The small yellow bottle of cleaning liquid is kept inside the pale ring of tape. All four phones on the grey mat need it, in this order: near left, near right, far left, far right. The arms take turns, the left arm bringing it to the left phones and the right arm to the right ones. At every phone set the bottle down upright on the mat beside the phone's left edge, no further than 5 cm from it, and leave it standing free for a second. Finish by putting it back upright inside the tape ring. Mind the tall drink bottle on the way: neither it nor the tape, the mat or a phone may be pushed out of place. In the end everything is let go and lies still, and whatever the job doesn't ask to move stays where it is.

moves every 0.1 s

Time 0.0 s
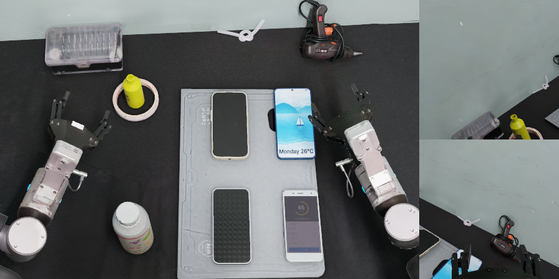C565 R555738387466504594589470534071e603721249 L446744385529503596589537472071e408721242

L506503505493499499500
L512505510485499497500
L517499513485500496500
L516498513485499497500
L516500511485499497500
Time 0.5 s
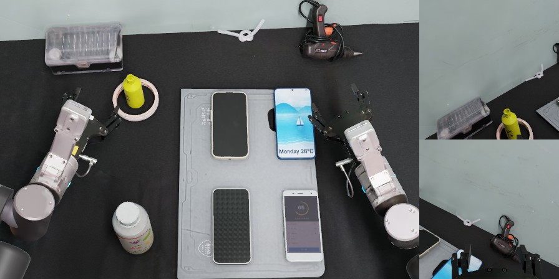C565 R555738387466504594589470534071e603721249 L450748389527528592591524466071e410720249

L516497511487500497500
L513499510488499497500
L511500510488499497500
L508499506493500498500
L506497506494500499500
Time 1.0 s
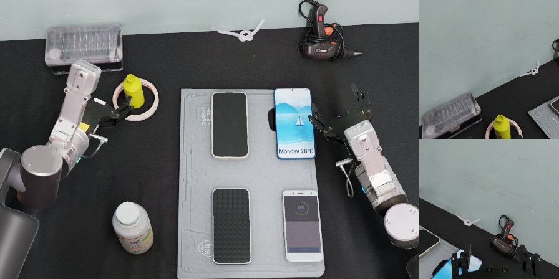C565 R555738387466504594589470534071e603721249 L455749393528544585592513464071e414718259

L506503504491499499500
L506499505494500499500
L506500504493500498500
L506502504490499498500
L506498505494499498500
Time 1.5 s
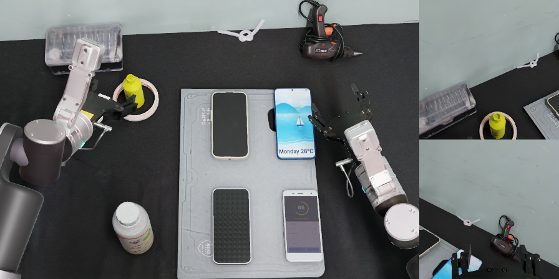C565 R555738387466504594589470534071e603721249 L457750395528556578593505464071e417716267

L506498505495500498500
L505503503491500498500
L504499503495500499500
L503497502
L502500500
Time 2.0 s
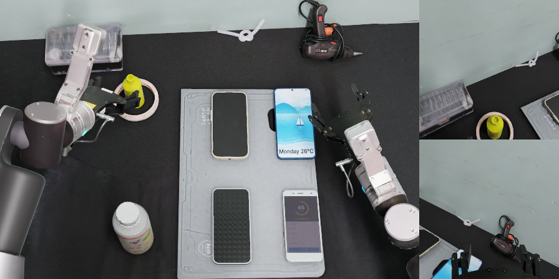C565 R555738387466504594589470534071e603721249 L458750396529561574593500464071e419714272

L502501500
L502501500
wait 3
L503508506
L506517513
L508523516
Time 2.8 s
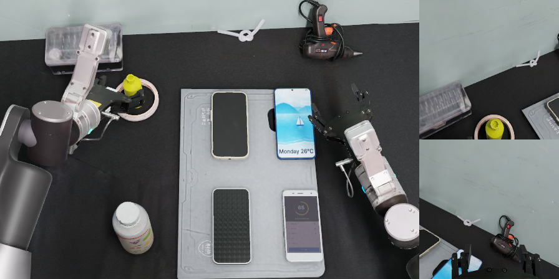C565 R555738387466504594589470534071e603721249 L460755400529561574593500464071e421713274

L507525517
L506524515499500500493
L505522514499500501493
L504514510500500501482
L503508505500500500486
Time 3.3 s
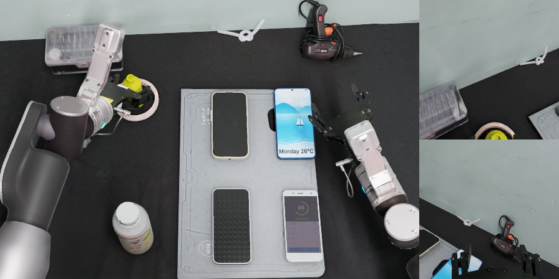C565 R555738387466504594589470534071e603721249 L463764406529561574593500464057e428711280

L500504502500500500465
L499501500500500500472
L500500500500500500482
L500500500500500500490
L500500500500500500490
L500500500500500500490
L500490500
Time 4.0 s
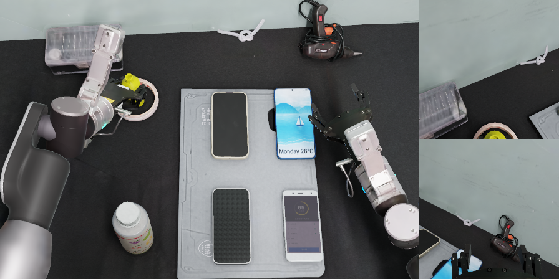C565 R555738387466504594589470534071e603721249 L463765406529562573593500464036e428710280

L500480500
L499466500
L499458498
L500471500
L499488502
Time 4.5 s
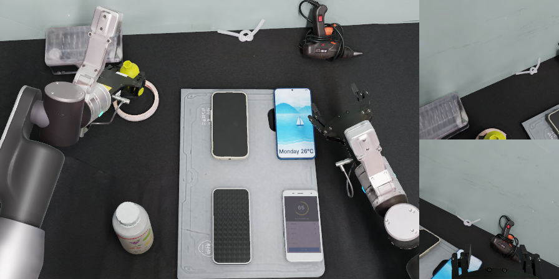C565 R555738387466504594589470534071e603721249 L464752406529561574593500463036e426709280

hold
hold
hold
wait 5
L508498496
L516496493500499500490
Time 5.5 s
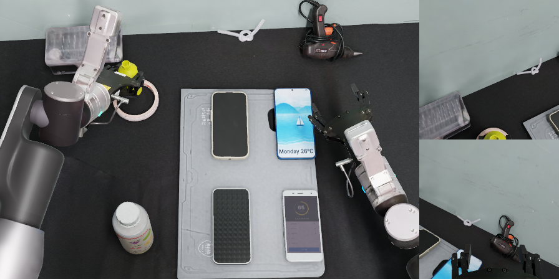C565 R555738387466504594589470534071e603721249 L464751405527561574594501465036e426710280

L528494488500498500490
L534493485500498499490
L537493483500498499490
L534493482500497499490
L534493480500497499490
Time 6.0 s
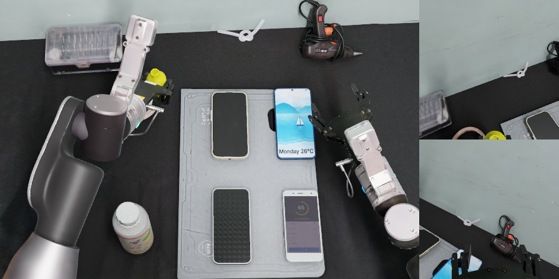C565 R555738387466504594589470534071e603721249 L479747398522562576596501471036e436716276

L533494479500497499490
L532494477500497499490e518511489
L530494476500497499490e516510489
L528496474500498500490
L528497471500497499490
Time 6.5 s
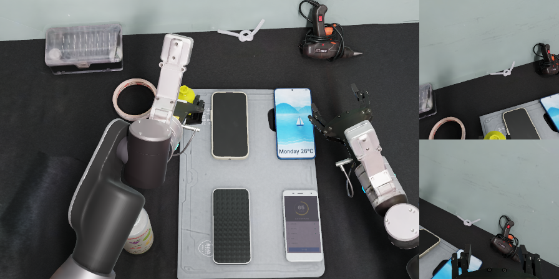C565 R555738387466504594589470534071e603721249 L492744387517561577597501478036e445722270

L523498468500496499490
L518499466499497499490e509511480
L511502465499497499490e500511479
L504503465501497500490
L501506463500496500490
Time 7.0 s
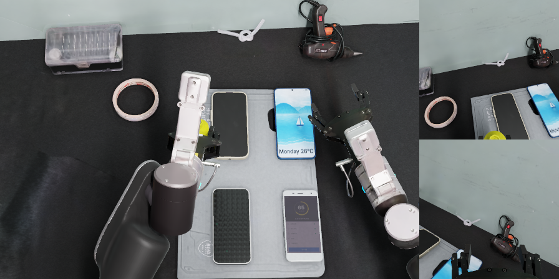C565 R555738387466504594589470534071e603721249 L496744370511561578599501485036e450728258

L499506463500496500490
L500507464500497499490e488508475
L498509464499497499490e482507478
L495516470500498501490
L499523474500498500490
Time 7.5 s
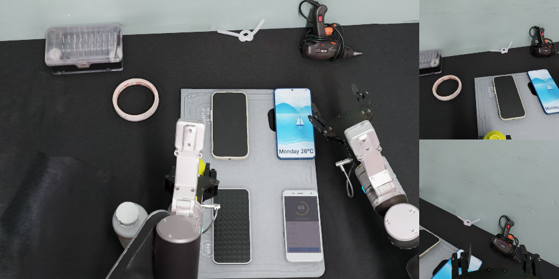C565 R555738387466504594589470534071e603721249 L495749354506561579600500492036e446732246

L499528482499498500490
L501528489499498500490e483500494
L500524494e483499501
L500519498
L501512500
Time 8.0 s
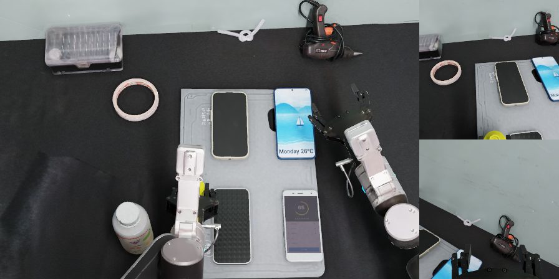C565 R555738387466504594589470534071e603721249 L495760350504562578600500494036e440732242

L500509499
R493501495497499500500 L501506499
R487502489495498499500 L501504499
R480502483494497499500 L501503499500500500535
R476504479493498499500 L501502499500500500535
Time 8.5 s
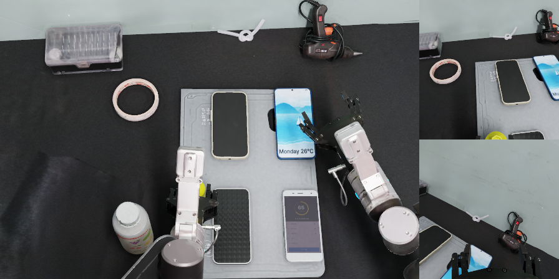C565 R550740382464511593588472538071e604721246 L494762350504562579600500495053e439732242

R473504478492498500500 L501500496500500500526e494499502
R472504478492497500500 L501498494500500500509e494499501
R474503478493497499500 L501486498
R474503478493497499500 L502477500
R473503478492497500500 L502468503501503499500
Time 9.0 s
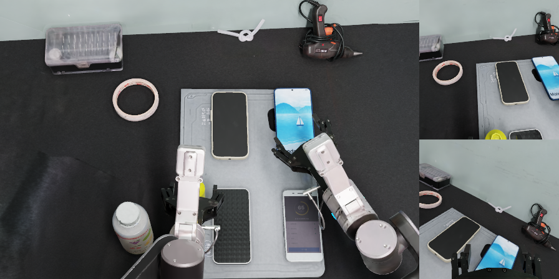C565 R537742371460525588586477545071e604721243 L494756349505562578600501493070e439732244

R473503478492497500500 L502464504501505499500
R473503478493497500500 L498463509501507500500
R472503478493497500500 L497464513500508500500
R472503478492497500500 L492465517501509500500
R472502479492497500500 L492466518501510499500e476486532
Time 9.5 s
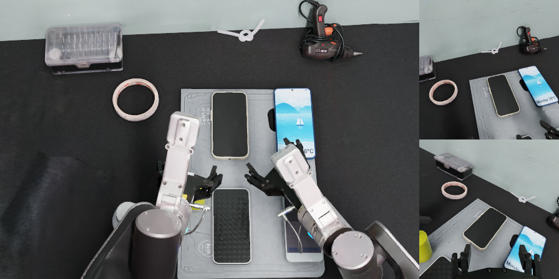C565 R524745360457539581583483552071e602723241 L494740353518563576597499478070e437729252

R473502480493497500500 L488470519501509500500e470482534
R474501481494497500500 L485470522502508502500
R476500483494498500500 L488476520501508501500
R478500484494498500500 L489480519500507500500e470475526
R480499486494497500500 L488484517500505501500e467472524
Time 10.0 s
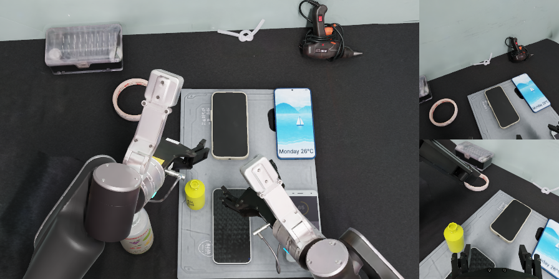C565 R513747350454549574581488558071e597725242 L489728362529563572593499463070e423719266

R483499488494498500500 L487486518501505502500
R484499490495498500500 L491490515500505501500
R485499490495498500500 L490491515500503501500
R487499491495498500500 L492493512500503501500e477474513
R488498492496498500500 L492494511500503501500e474471512
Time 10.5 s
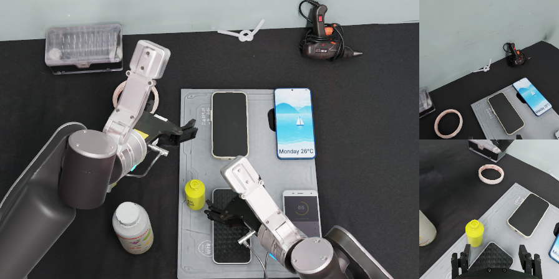C565 R506747345453557567579494561071e593727244 L485722369535563569590499455070e412708273

R492498496 L492497508
R493499497498499501500 L496498506500501501500
R493500495497499500500 L498499506e487482506
R494499496 L496498506501501501500e484478505
R494498497497499500500 L494498506
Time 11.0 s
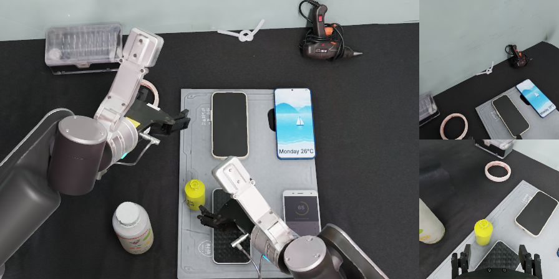C565 R503748342452561563578496563071e591727246 L483720372536563569588500453070e405699276

R494500496496499500500e501498509 L496499505500502501500
R495498498e503497509 L497499505e491485504
R497500498498499499500 L496500505e490483504
R496501497496498499500 L495499506
R496499499 L498500503
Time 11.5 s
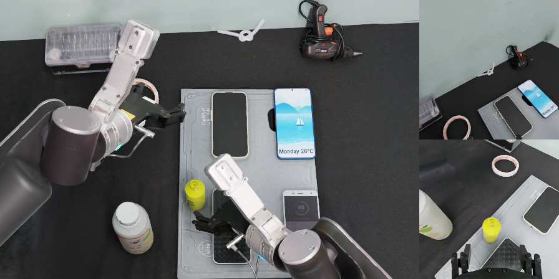C565 R501748340451564559576499564071e591727249 L482719374537563568588501452070e402693277

R499498501
L500502500
hold
hold
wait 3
R495508506
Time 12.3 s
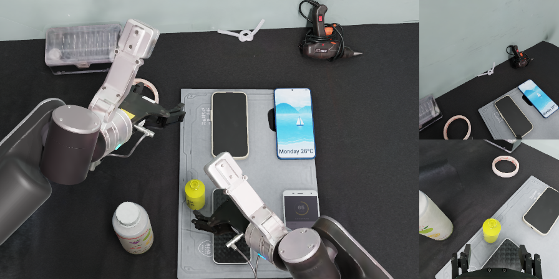C565 R501748341451564559576500564071e590727250 L481720374537563568588501452070e402693277

R490517512
R486523514
R485524515
R487524514500500500493
R489522512500500500493
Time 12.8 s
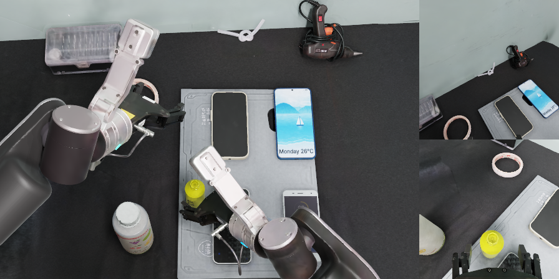C565 R495759348451564559577500564067e586727254 L481720374537563568588501452070e402693277

R493516507500500500483e498498509
R495509504500500500486e500498507
R499504502500500499466
R501502501500500500472
R500500500500500500484
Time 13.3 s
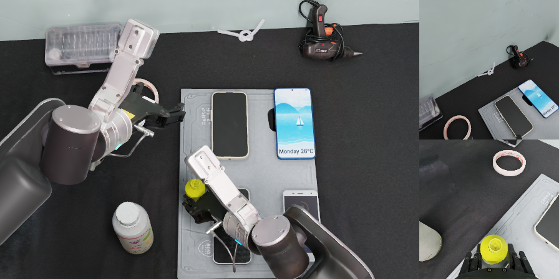C565 R493762350451564559577500564036e585727257 L481720374537563568588501452070e402693277

R500500500500500500490
R500500500500500500490
R500500500501500500490
R500490500
R501481500
R502467500
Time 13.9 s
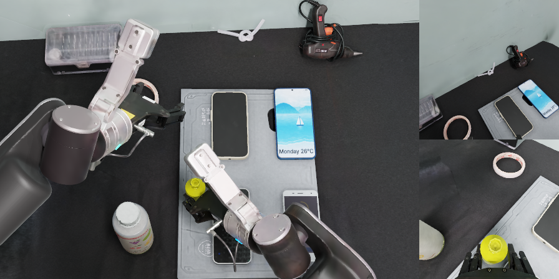C565 R493758349451565558577500564036e585727257 L481720374537563568588501452070e402693277

R503458501
R501471502
R499488502
hold
hold
R508499498500501500490
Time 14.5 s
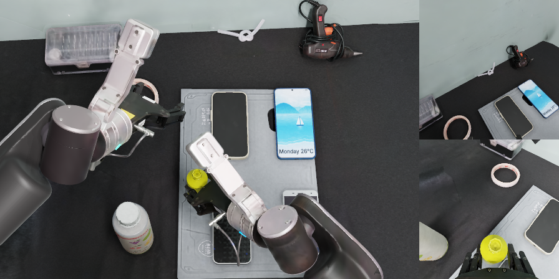C565 R494749350451564559577500564036e586726258 L481720374537563568588501452070e402693277

R516499495
R527501493500503500490
R533501491500504500490 Le493488501
R535501491500505500490e527493482 Le492486502
R535501491500505500490e528491483 L497499501
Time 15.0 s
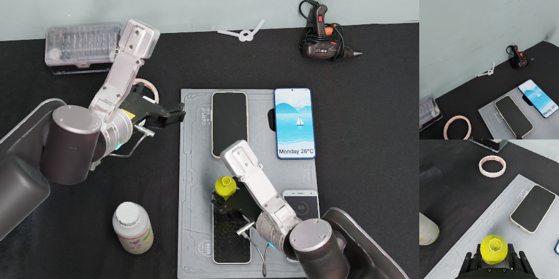C565 R508749346454564562580501559036e595725250 L481719375536563568588501452070e401690278

R536501491500505499490
R536502491500505499490
R533508491500505499490 Le494489501
R532514491500504500490 Le494487501
R522520493500503500490e518490485 L497499501
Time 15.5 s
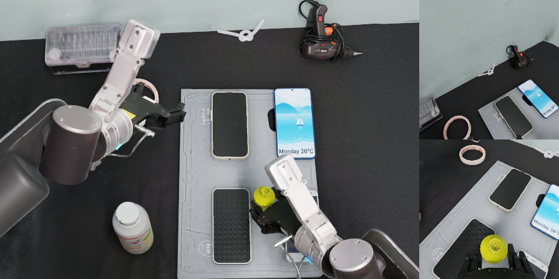C565 R524752342459563566585500553036e605721240 L482720375536563568588501452070e400688278

R514525495499503499490
R506524496 L506502494499502499500
R503520498 L512503487
R501514499 L518505481500503500500
R500511499 L523508476500504500500e500500500
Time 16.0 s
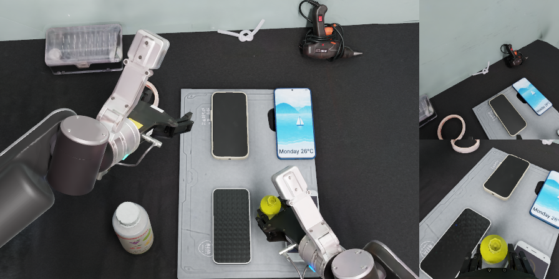C565 R527761342461564566586500551036e607719238 L486721369539563567586501450070e400689278

R500507499 L525511474499504500500e501501500
R500504499 L523511475499504500500
R500502499500500500535 L524512475500504499500
R500501499500500500535 L524514475499504500500
R501499497500500500526 L523516475499504500500
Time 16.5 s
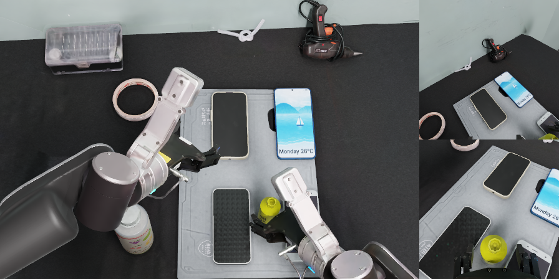C565 R527762341461564566586500551066e608719237 L497726358542563565583501445070e402692278

R502497495500500500508 L524515475499504500500
R505492491 L522518475499504500500
R508489487 L523517475499504499500
R511486484500497500500 L520519476499503500500
R513486483500494499500 L520518478499503500500
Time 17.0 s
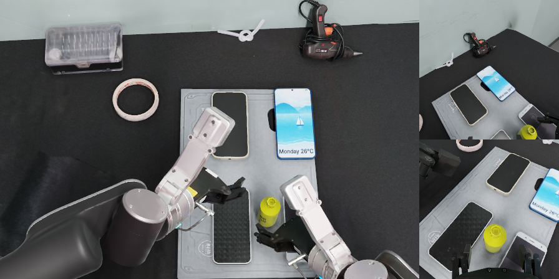C565 R530757336459564565585501553070e613715234 L508734347546563562580501440070e405697277

R515487486501492499500 L518517480499504500500
R514488488500490500500 L516516482499504500500
R516491490500489499500 L514515483499503500500
R516492492501490498500 L513514484
R514494492500491498500 L512513486499503500500
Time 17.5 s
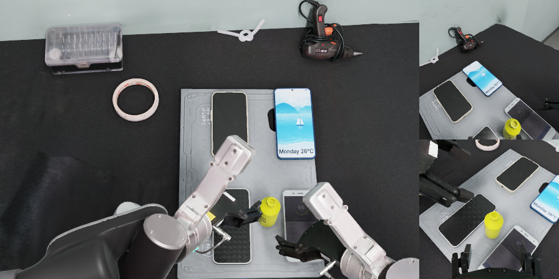C565 R536751330448564556573500568070e625701233 L515740340549564560577501436070e408701277

R512495493500492499500 L511512487499503500500
R512495495500493499500 L508511490499502500500
R512497495500494499500 L508511490499502500500
R508499498500497499500 L505507494
R507500497500497499500 L504507494500502500500
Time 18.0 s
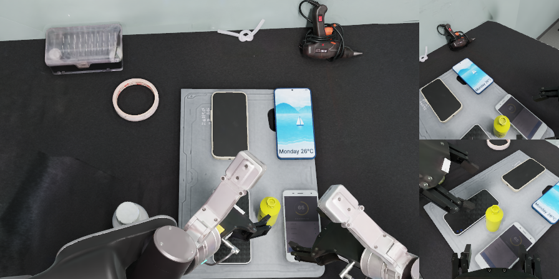C565 R540748328442564551566500575070e630692233 L519744336551564558575501434070e409702276

R506498496500497500500 L504507495
R507499498 L503507494
R505500497499498500500 L503506495499501500500
R505499497500497500500 L504506495
R505499499 L503506496499502500500
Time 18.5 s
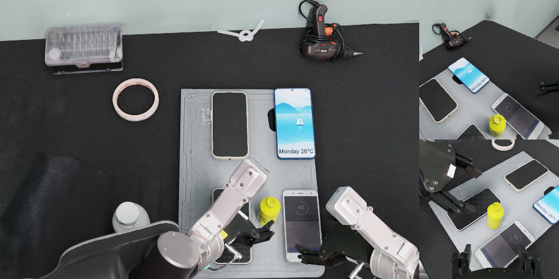C565 R542747327440564548563500578070e632687233 L520746335552564557574501433070e410703276

R505499498500498499500 L503506495
R505498497 L502506496
R504500498 L501504497
R502501499 L501503498
R500500499 L500502499
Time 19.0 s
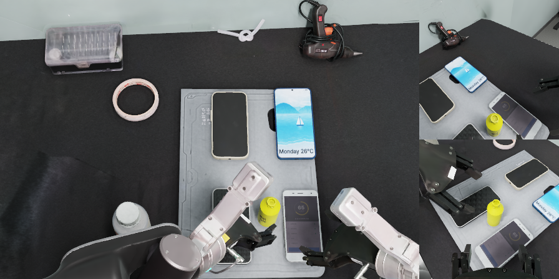C565 R544747326440564547561500579070e633684233 L521747333552564556573500432070e410703276

L501502499
L501502499
L500502498
hold
hold
hold
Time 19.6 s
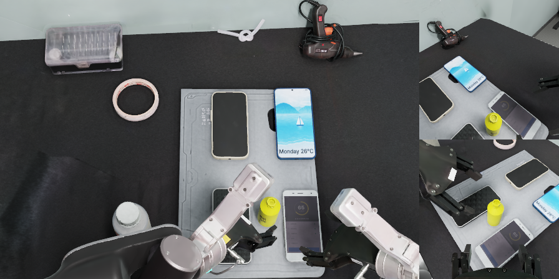C565 R544747326440564547561500579070e633684233 L521748333552564556573500432070e411704276

hold
L505509505
L510517511
L514523513
L515524514
L513524512500501500494
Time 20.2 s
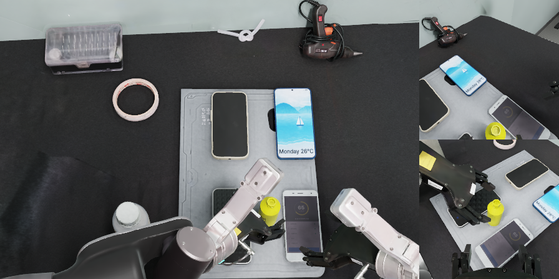C565 R544747326440564547561500579070e633684233 L527757339553564556573500431069e416705279

L511523511500501500494
L507516507500500501483
L505509504500500501486
L503504501500500500465
L501502500500500500471
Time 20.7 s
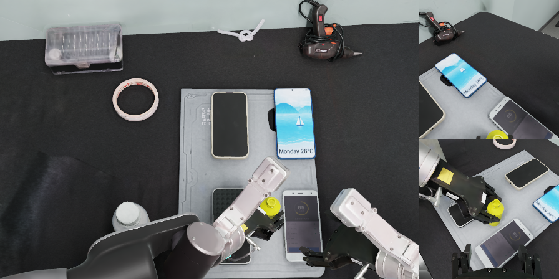C565 R544747326440564547561500579070e633684233 L529762342553564556573500431040e419706280

L501500500500501500482
L501500500500501500489
L500501500500500500490
L500501500500500500490
L500490500
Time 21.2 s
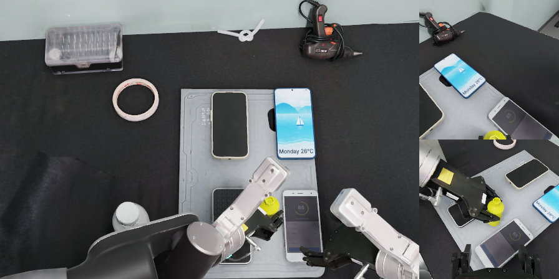C565 R544747326440564547561500579070e633684233 L529762341553565555572500431036e419706280

L500480500
L500466503
L498458505
L499471505
L501488503e501502499
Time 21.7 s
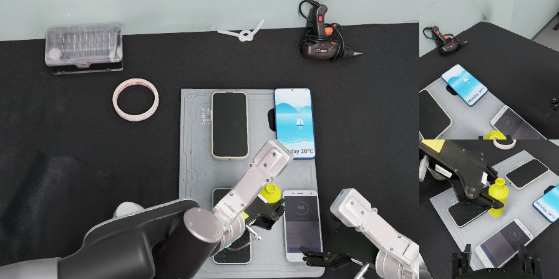C565 R544747326440564547561500579070e633684233 L528749343553564556572501431036e418703282

Le501504497
L502499499
L502499499
L502499499
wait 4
L495499506500498500490
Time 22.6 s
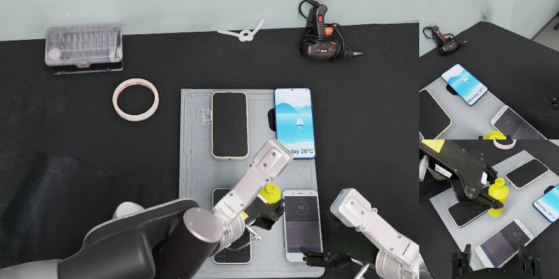C565 R544747326440564547561500579070e633684233 L529749343553564556572500431036e418704281

L489500513500496500490
L482501521500492500490
L477502526500489500490
L477501527500488500490
L476502527499488501490
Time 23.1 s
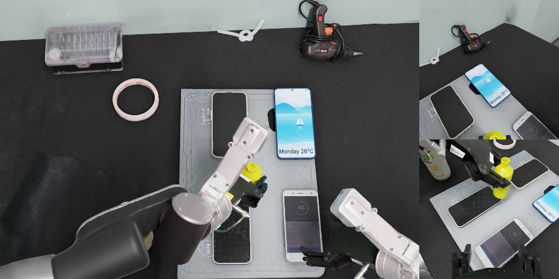C565 R544747326440564547561500579070e633684233 L519749354543564563582500443036e418705281

L477501526499487500490
L478501526500486500490
L479502525500486500490
L480501525499486500490
L479501525499486500490
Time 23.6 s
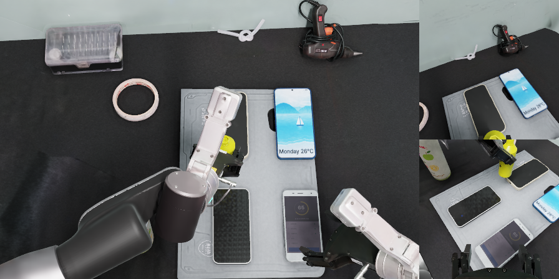C565 R544747326440564547561500579070e633684233 L508749367526564572594501465036e422706281

L479501525500486499490
L479502525500486500490
L479503525499487500490
L481509524500488500490e513505501
L480513523500488500490e513506500
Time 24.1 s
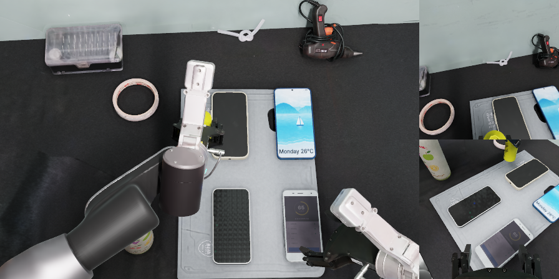C565 R544747326440564547561500579070e633684233 L498750379510563577599501486036e427707282

L487522512499491500490
L492524508500492500490
L497523502499496500490
L499519499
R495501508 L498513500
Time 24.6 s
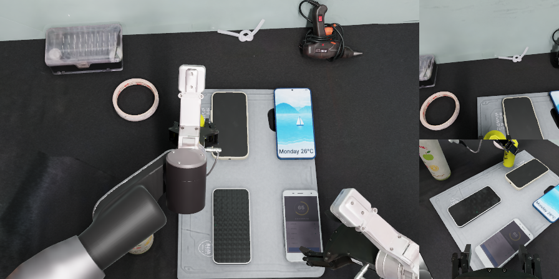C565 R544747326440564547561499579070e632686233 L494760383503564577600500497036e431710282

R491501515500502500500 L499510499
R484498523500504501500 L499507499
R480498527500504501500 L499505500
R477497529501504502500 L499503500500499500535
R477497529501504501500 L499502499500499500535
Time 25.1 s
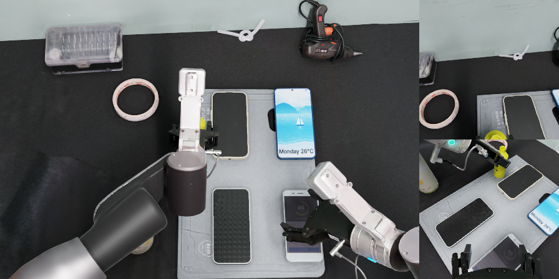C565 R536748337443565551566500575070e624701241 L495762383503564577600500497053e431710281

R477498528500504501500 L499500497500499501526
R476497529501504501500 L499498495500500501508
R476498528501504501500 L501488497
R475498526500503501500 L498481500
R475498526500503501500 L497471504500503500500
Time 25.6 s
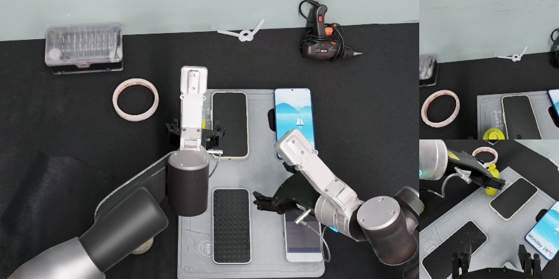C565 R525748351447565555572500570070e612712252 L495757381503565576600500496069e430709282

R474498526501504501500 L497467505500507500500
R474499523500504501500 L490470510501509500500e482490503
R474499521500503501500 L485475513501511500500e477488502
R477499520500503500500 L479482514501511500500
R479500517500503500500e480503520 L478485514501510501500
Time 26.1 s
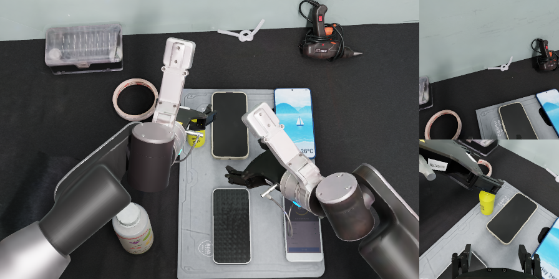C565 R514748362451564559577500564070e598718262 L491744385519564574597499476069e421703283

R480499515500503501500e483501517 L478490513500509501500
R482499513 L480492512500508501500
R483499511500502500500 L479495512500506502500
R485500510500503500500 L482495510500506501500
R484500508500502500500 L484496509500505501500
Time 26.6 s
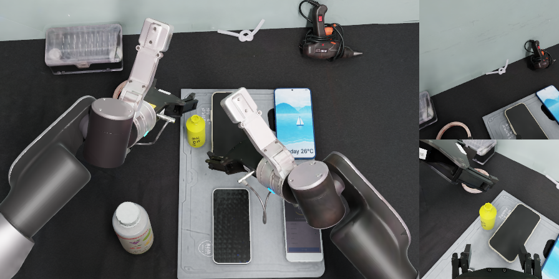C565 R507748368454564562580500560070e590720268 L484740390530564571592499462069e413696284

R487500508500502500500 L483497509500504501500
R491499504 L490499505
R492500503500501500500e497497507 L489499505500501501500
R492500505e496496508 L491499505500502501500
R494499504500501499500 L490498505
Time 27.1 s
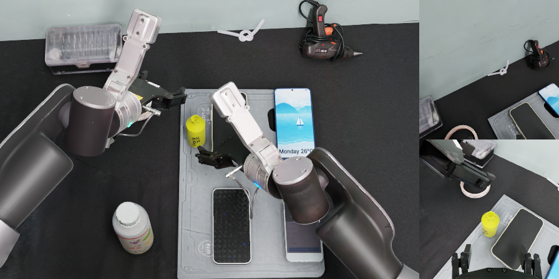C565 R503748370456564563582500558070e586720271 L480739393533564569590499457069e410692284

R494499503 L492499504500501501500
R492499503500501501500 L492499504
R495500503 L491499504
R494499503500502500500 L492499504500501501500
R494500504e496497507 L492500503
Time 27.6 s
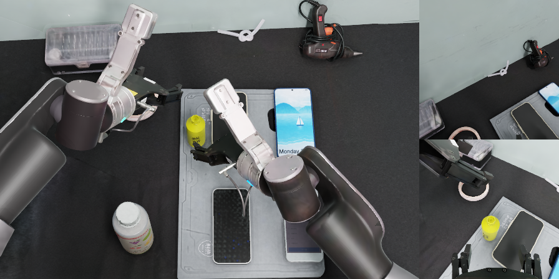C565 R501748372458564564583500555070e583720272 L479738394535564568589500454069e409691285

R493499502e499496507 L491500504
R499500502 L495501502
L497501501
L497500501
L497500501
L498501500
hold
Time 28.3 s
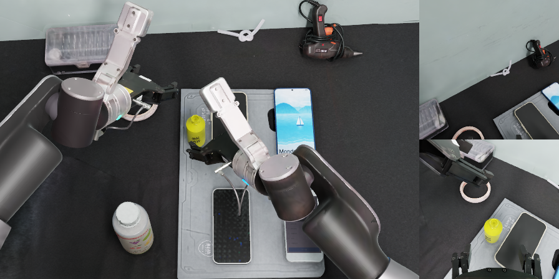C565 R499748372458564564583500555070e583719273 L477738395535564568589500455069e409690285

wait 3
R496508507
R493516513
R489522515
R487523516
R488523515499500500494
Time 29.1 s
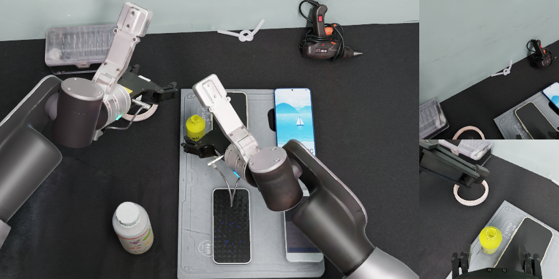C565 R496757380458564564584500555069e579718277 L477738395534564568589500455069e409690285

R489521513500500500494
R492514508500500500483
R494509503499500500486
R495502501500500501466
R496500499500500501472
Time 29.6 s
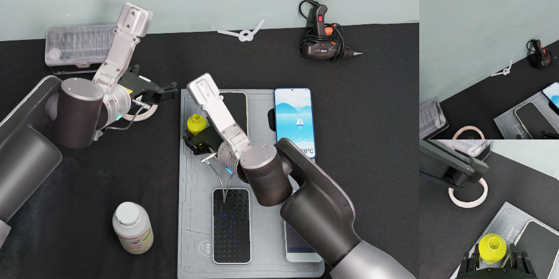C565 R494762383459564565584500554040e575717279 L477738395534564568589500455069e409690285

R497500499500499500484
R497500498500499500489
R497500498499500500489
R498500498499500500489
R498490499
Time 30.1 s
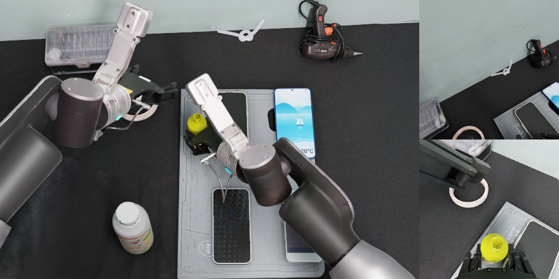C565 R494762382459565564584500555037e575717279 L477738395534564568589500455069e409690285

R499480499
R502465502
R505458503
R504471504
R502489503
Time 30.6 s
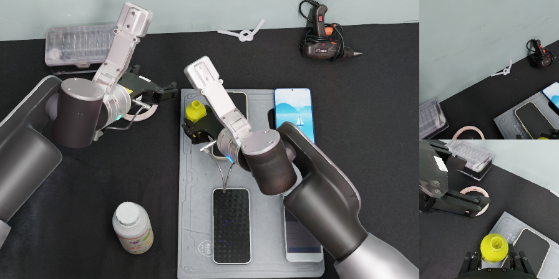C565 R494749382458564564583500555037e576715281 L477738395534564568589500455069e409690285

R503499501
R502500501
R502500501
R502500501
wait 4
R509499500500501500490
R517499499
R527501499500503500490
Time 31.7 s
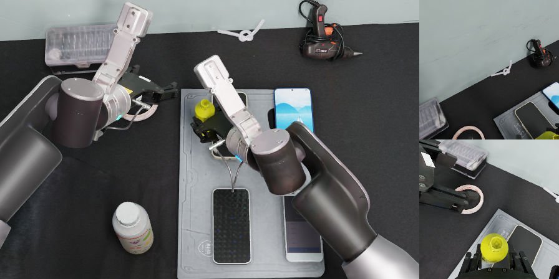C565 R499749383459564565585500553037e579716280 L477738394534564568589500455069e409690285

R531501498500504500490
R533501498500505500490
R533501498500505500490
R533502498500505500490
R534502499500505500490
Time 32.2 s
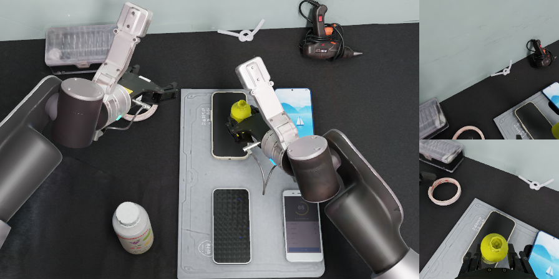C565 R516749383465564568589500546037e587717274 L477738394534564568589500455069e409690285

R531509498500505500490
R529515498500505500490
R519521498500503500490e512500491
R511523499500503500490e507500494
R505523498
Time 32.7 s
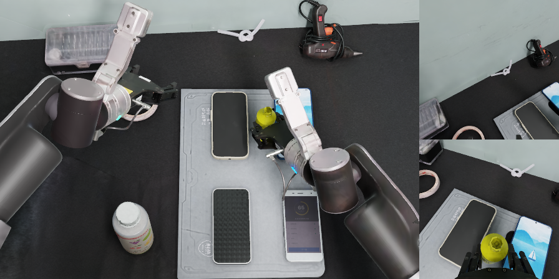C565 R527757383470564571592500539037e593718270 L477738394534564568589500455069e409690285

R501520497
R499514498
R498510498
R498506499
R497505499
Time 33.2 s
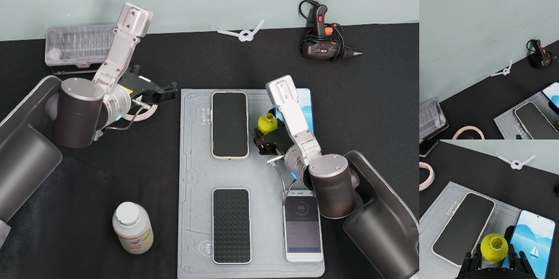C565 R528762383471564571592499539037e593718269 L477738394534564568589500455069e409690285

R497503499500499501535 L507501497500501500500
R496501498500499501535 L515503493
R498500496500500500525 L525505488500503500500
R500498494499500500507 L532506485500504499500
R503493489 L532506484
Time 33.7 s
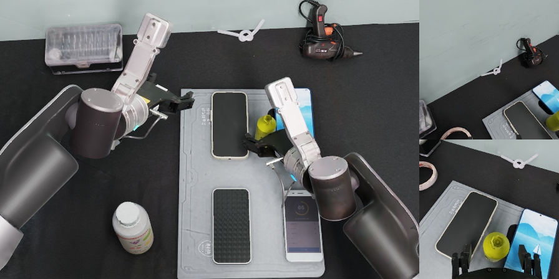C565 R527761381470564570592500539069e594718267 L486740390536564568588501453069e411693285

R506488486 L533507484500502500500
R509485482 L534506484500503500500
R512484480 L533506484500503499500
R516486483 L531506484500503499500
R519489485 L530506485
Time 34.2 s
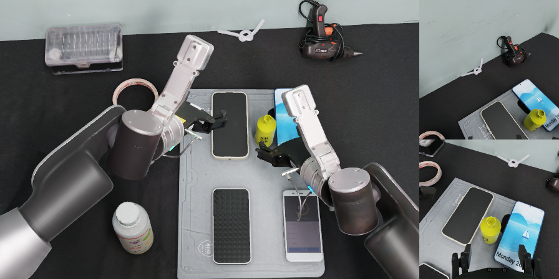C565 R533753373470564570592500539069e601718261 L501743383538564567586501450069e417697286

R520492487 L527505487499502500500
R518494488 L526505487499503500500
R516495490 L522504489
R515495492 L520504490500502500500e511509499
R514496492 L519503491
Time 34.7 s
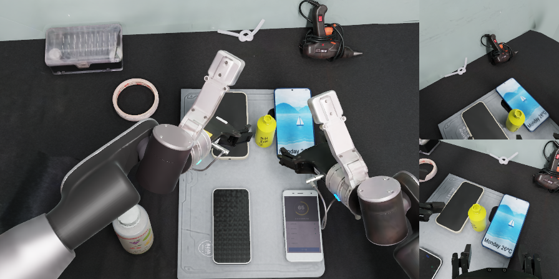C565 R542750368470564571592500539069e608715256 L512746378540565565585501447069e423700286

R512497492 L517502492500502499500
R510498493 L515501494
R509497494 L513502494
R505498497 L509501496
R504499497 L507501497500502500500
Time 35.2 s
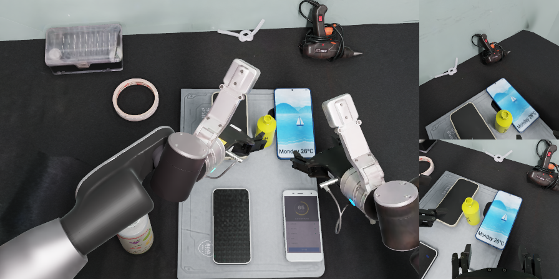C565 R547748366470564570592500539069e612713253 L517747375542565564584500445069e426702286

R504499496 L508500497
R504499497 L507500498
R504499497 L506500499
R504499496 L506501498501501500500
R503499497 L505501498
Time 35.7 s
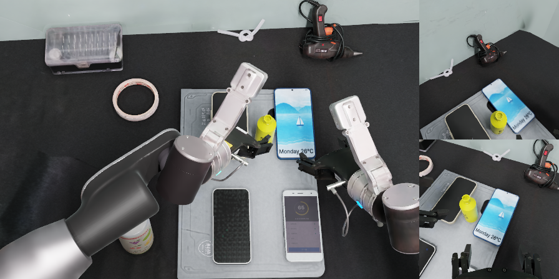C565 R550747365470564570592500539069e614711251 L520748374543564564583500444069e427702287

R502499498 L506501497
R503499497 L508500497
R502499497 L506499498
L503499500
hold
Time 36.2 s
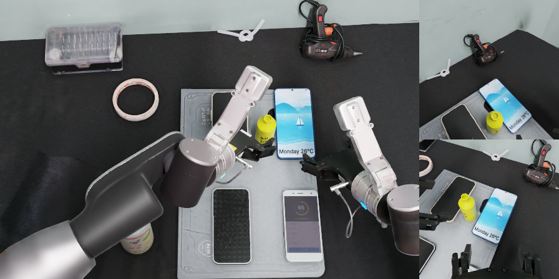C565 R551747364470564570592500539069e615711250 L522748373543564563583500444069e428703287

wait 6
L505508506
L509516512
L512523515
L512524517
L511524515499501500494
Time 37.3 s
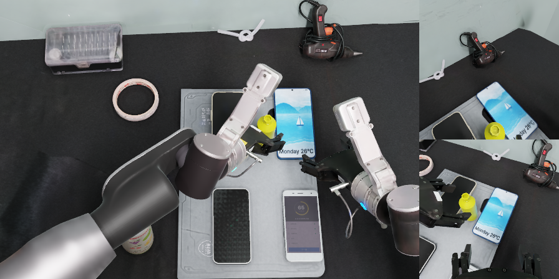C565 R551747364470564570592500539069e615711250 L527757379544564563582500443069e435703289

L509522513499501501494
L504515509500500501483
L503508505500500500486
L500504502500499500465
L500501501500499500472
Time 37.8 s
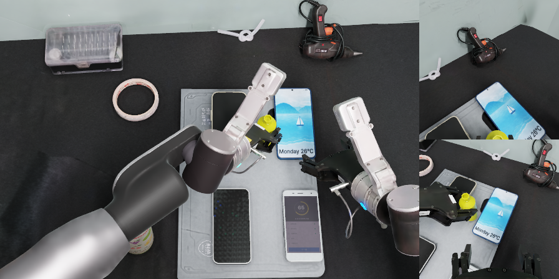C565 R551747364470564570592500539069e615711250 L529763383543564563582500443040e440702290

L500500500500500500483
L500500499500500500489
L500500499500500500489
L500500499500500500490
L500490500
L499480500
L498466502
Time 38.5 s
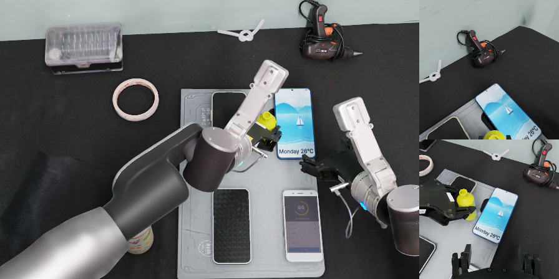C565 R551747364470564570592500539069e615711250 L529758382543565563582500443036e440701291

L496458504
L498472504
L500489503
hold
hold
L491500503
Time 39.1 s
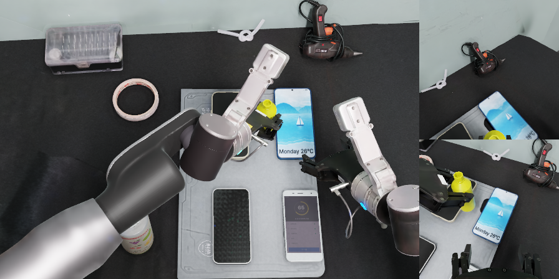C565 R551747364470564570592500539069e615711250 L528749383544564563582500443036e437699292

L482500506500498500490
L472499511500496500490
L469498512500496500490
L466499513500496500490
L466499513500495500490
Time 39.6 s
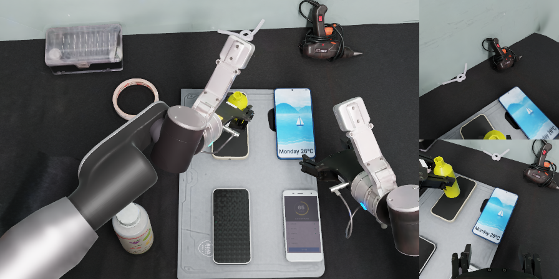C565 R551747364470564570592500539069e615711250 L513750388539565566586501448036e430698290

L466499513500495500490
L467499513500495499490
L467498513500494499490
L466498513500494500490
L466500513500494500490
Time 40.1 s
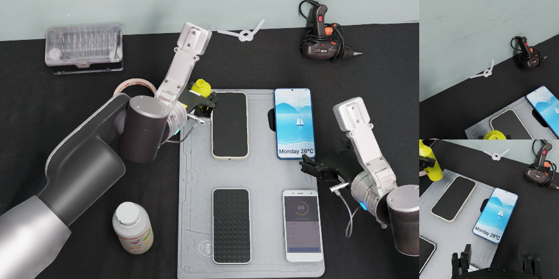C565 R551747364470564570592500539069e615711250 L497749394533564569590501457036e423697289

L465500514500493500490
L466499514500493500490
L466499513500494500490
L465499513500494499490
L464498514501494499490e493501496
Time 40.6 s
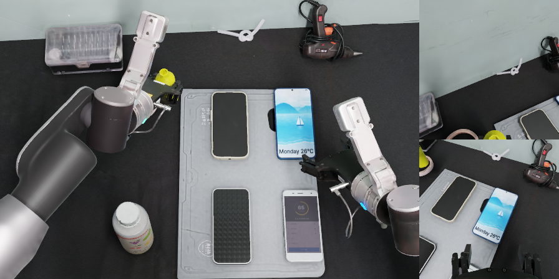C565 R551747364470564570592500539069e615711250 L479749401525564572594500466036e419696287

L465500514501494500490e495501497
L466504512499494500490
L470513511499495500490
L473518512501495500490
L482524507500496500490
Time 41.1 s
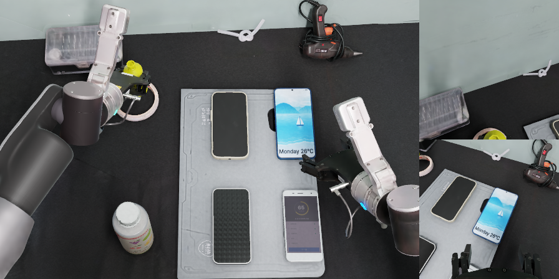C565 R551747364470564570592500539069e615711250 L464754406519564575597500475036e417697286

L491528501499497500490
L499524499
L501520499
L501514500
L501509500
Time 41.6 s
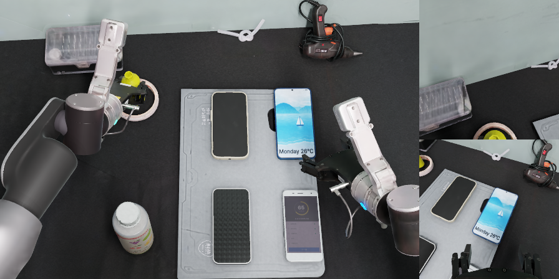C565 R551747364470564570592500539069e615711250 L463764407517564575597500477036e420699286

L501506499
L501504499
L501502500500500500535
L501501500500500500535
L500499498500500500526
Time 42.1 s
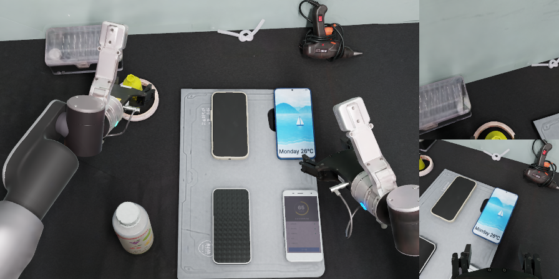C565 R551747364470564570592500539069e615711250 L463765406517564575597500477065e420699286

L499497496500500500508
L497491489
L496486485
L495477480
L495470477
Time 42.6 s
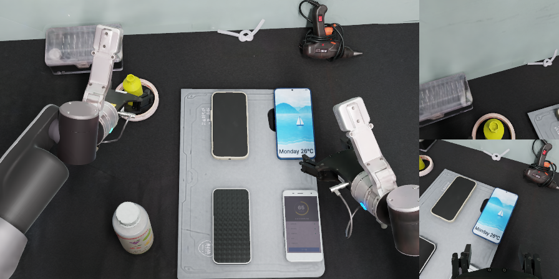C565 R551747364470564570592500539069e615711250 L461758399517565574597500478069e413700281

L496468481
L497471486e488502489
L498484493e495503494
L499495498
hold
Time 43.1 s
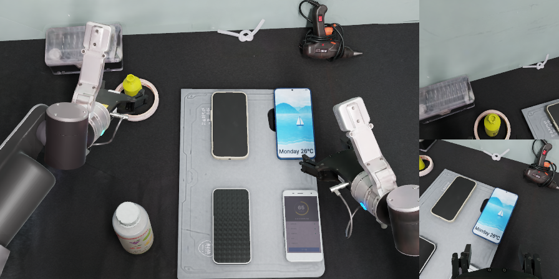C565 R551747364470564570592500539069e615711250 L460749395517564575597500477069e408700277

hold
hold
hold
hold
hold
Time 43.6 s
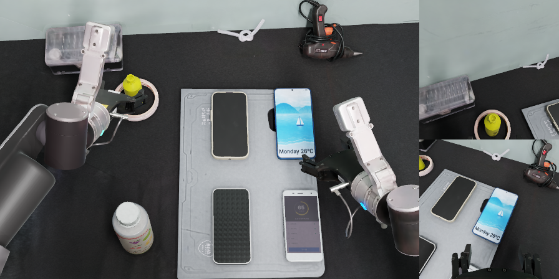C565 R551747364470564570592500539069e615711250 L460749394517564575597500477069e408700277

hold
hold
hold
hold
hold
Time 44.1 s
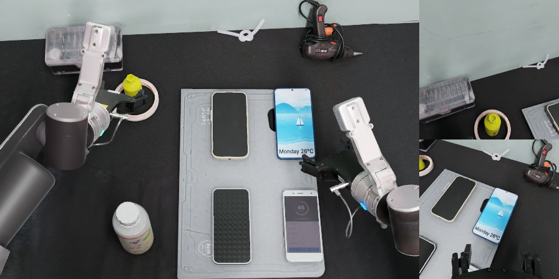C565 R551747364470564570592500539069e615711250 L460749394517564575597500477069e408700277

done
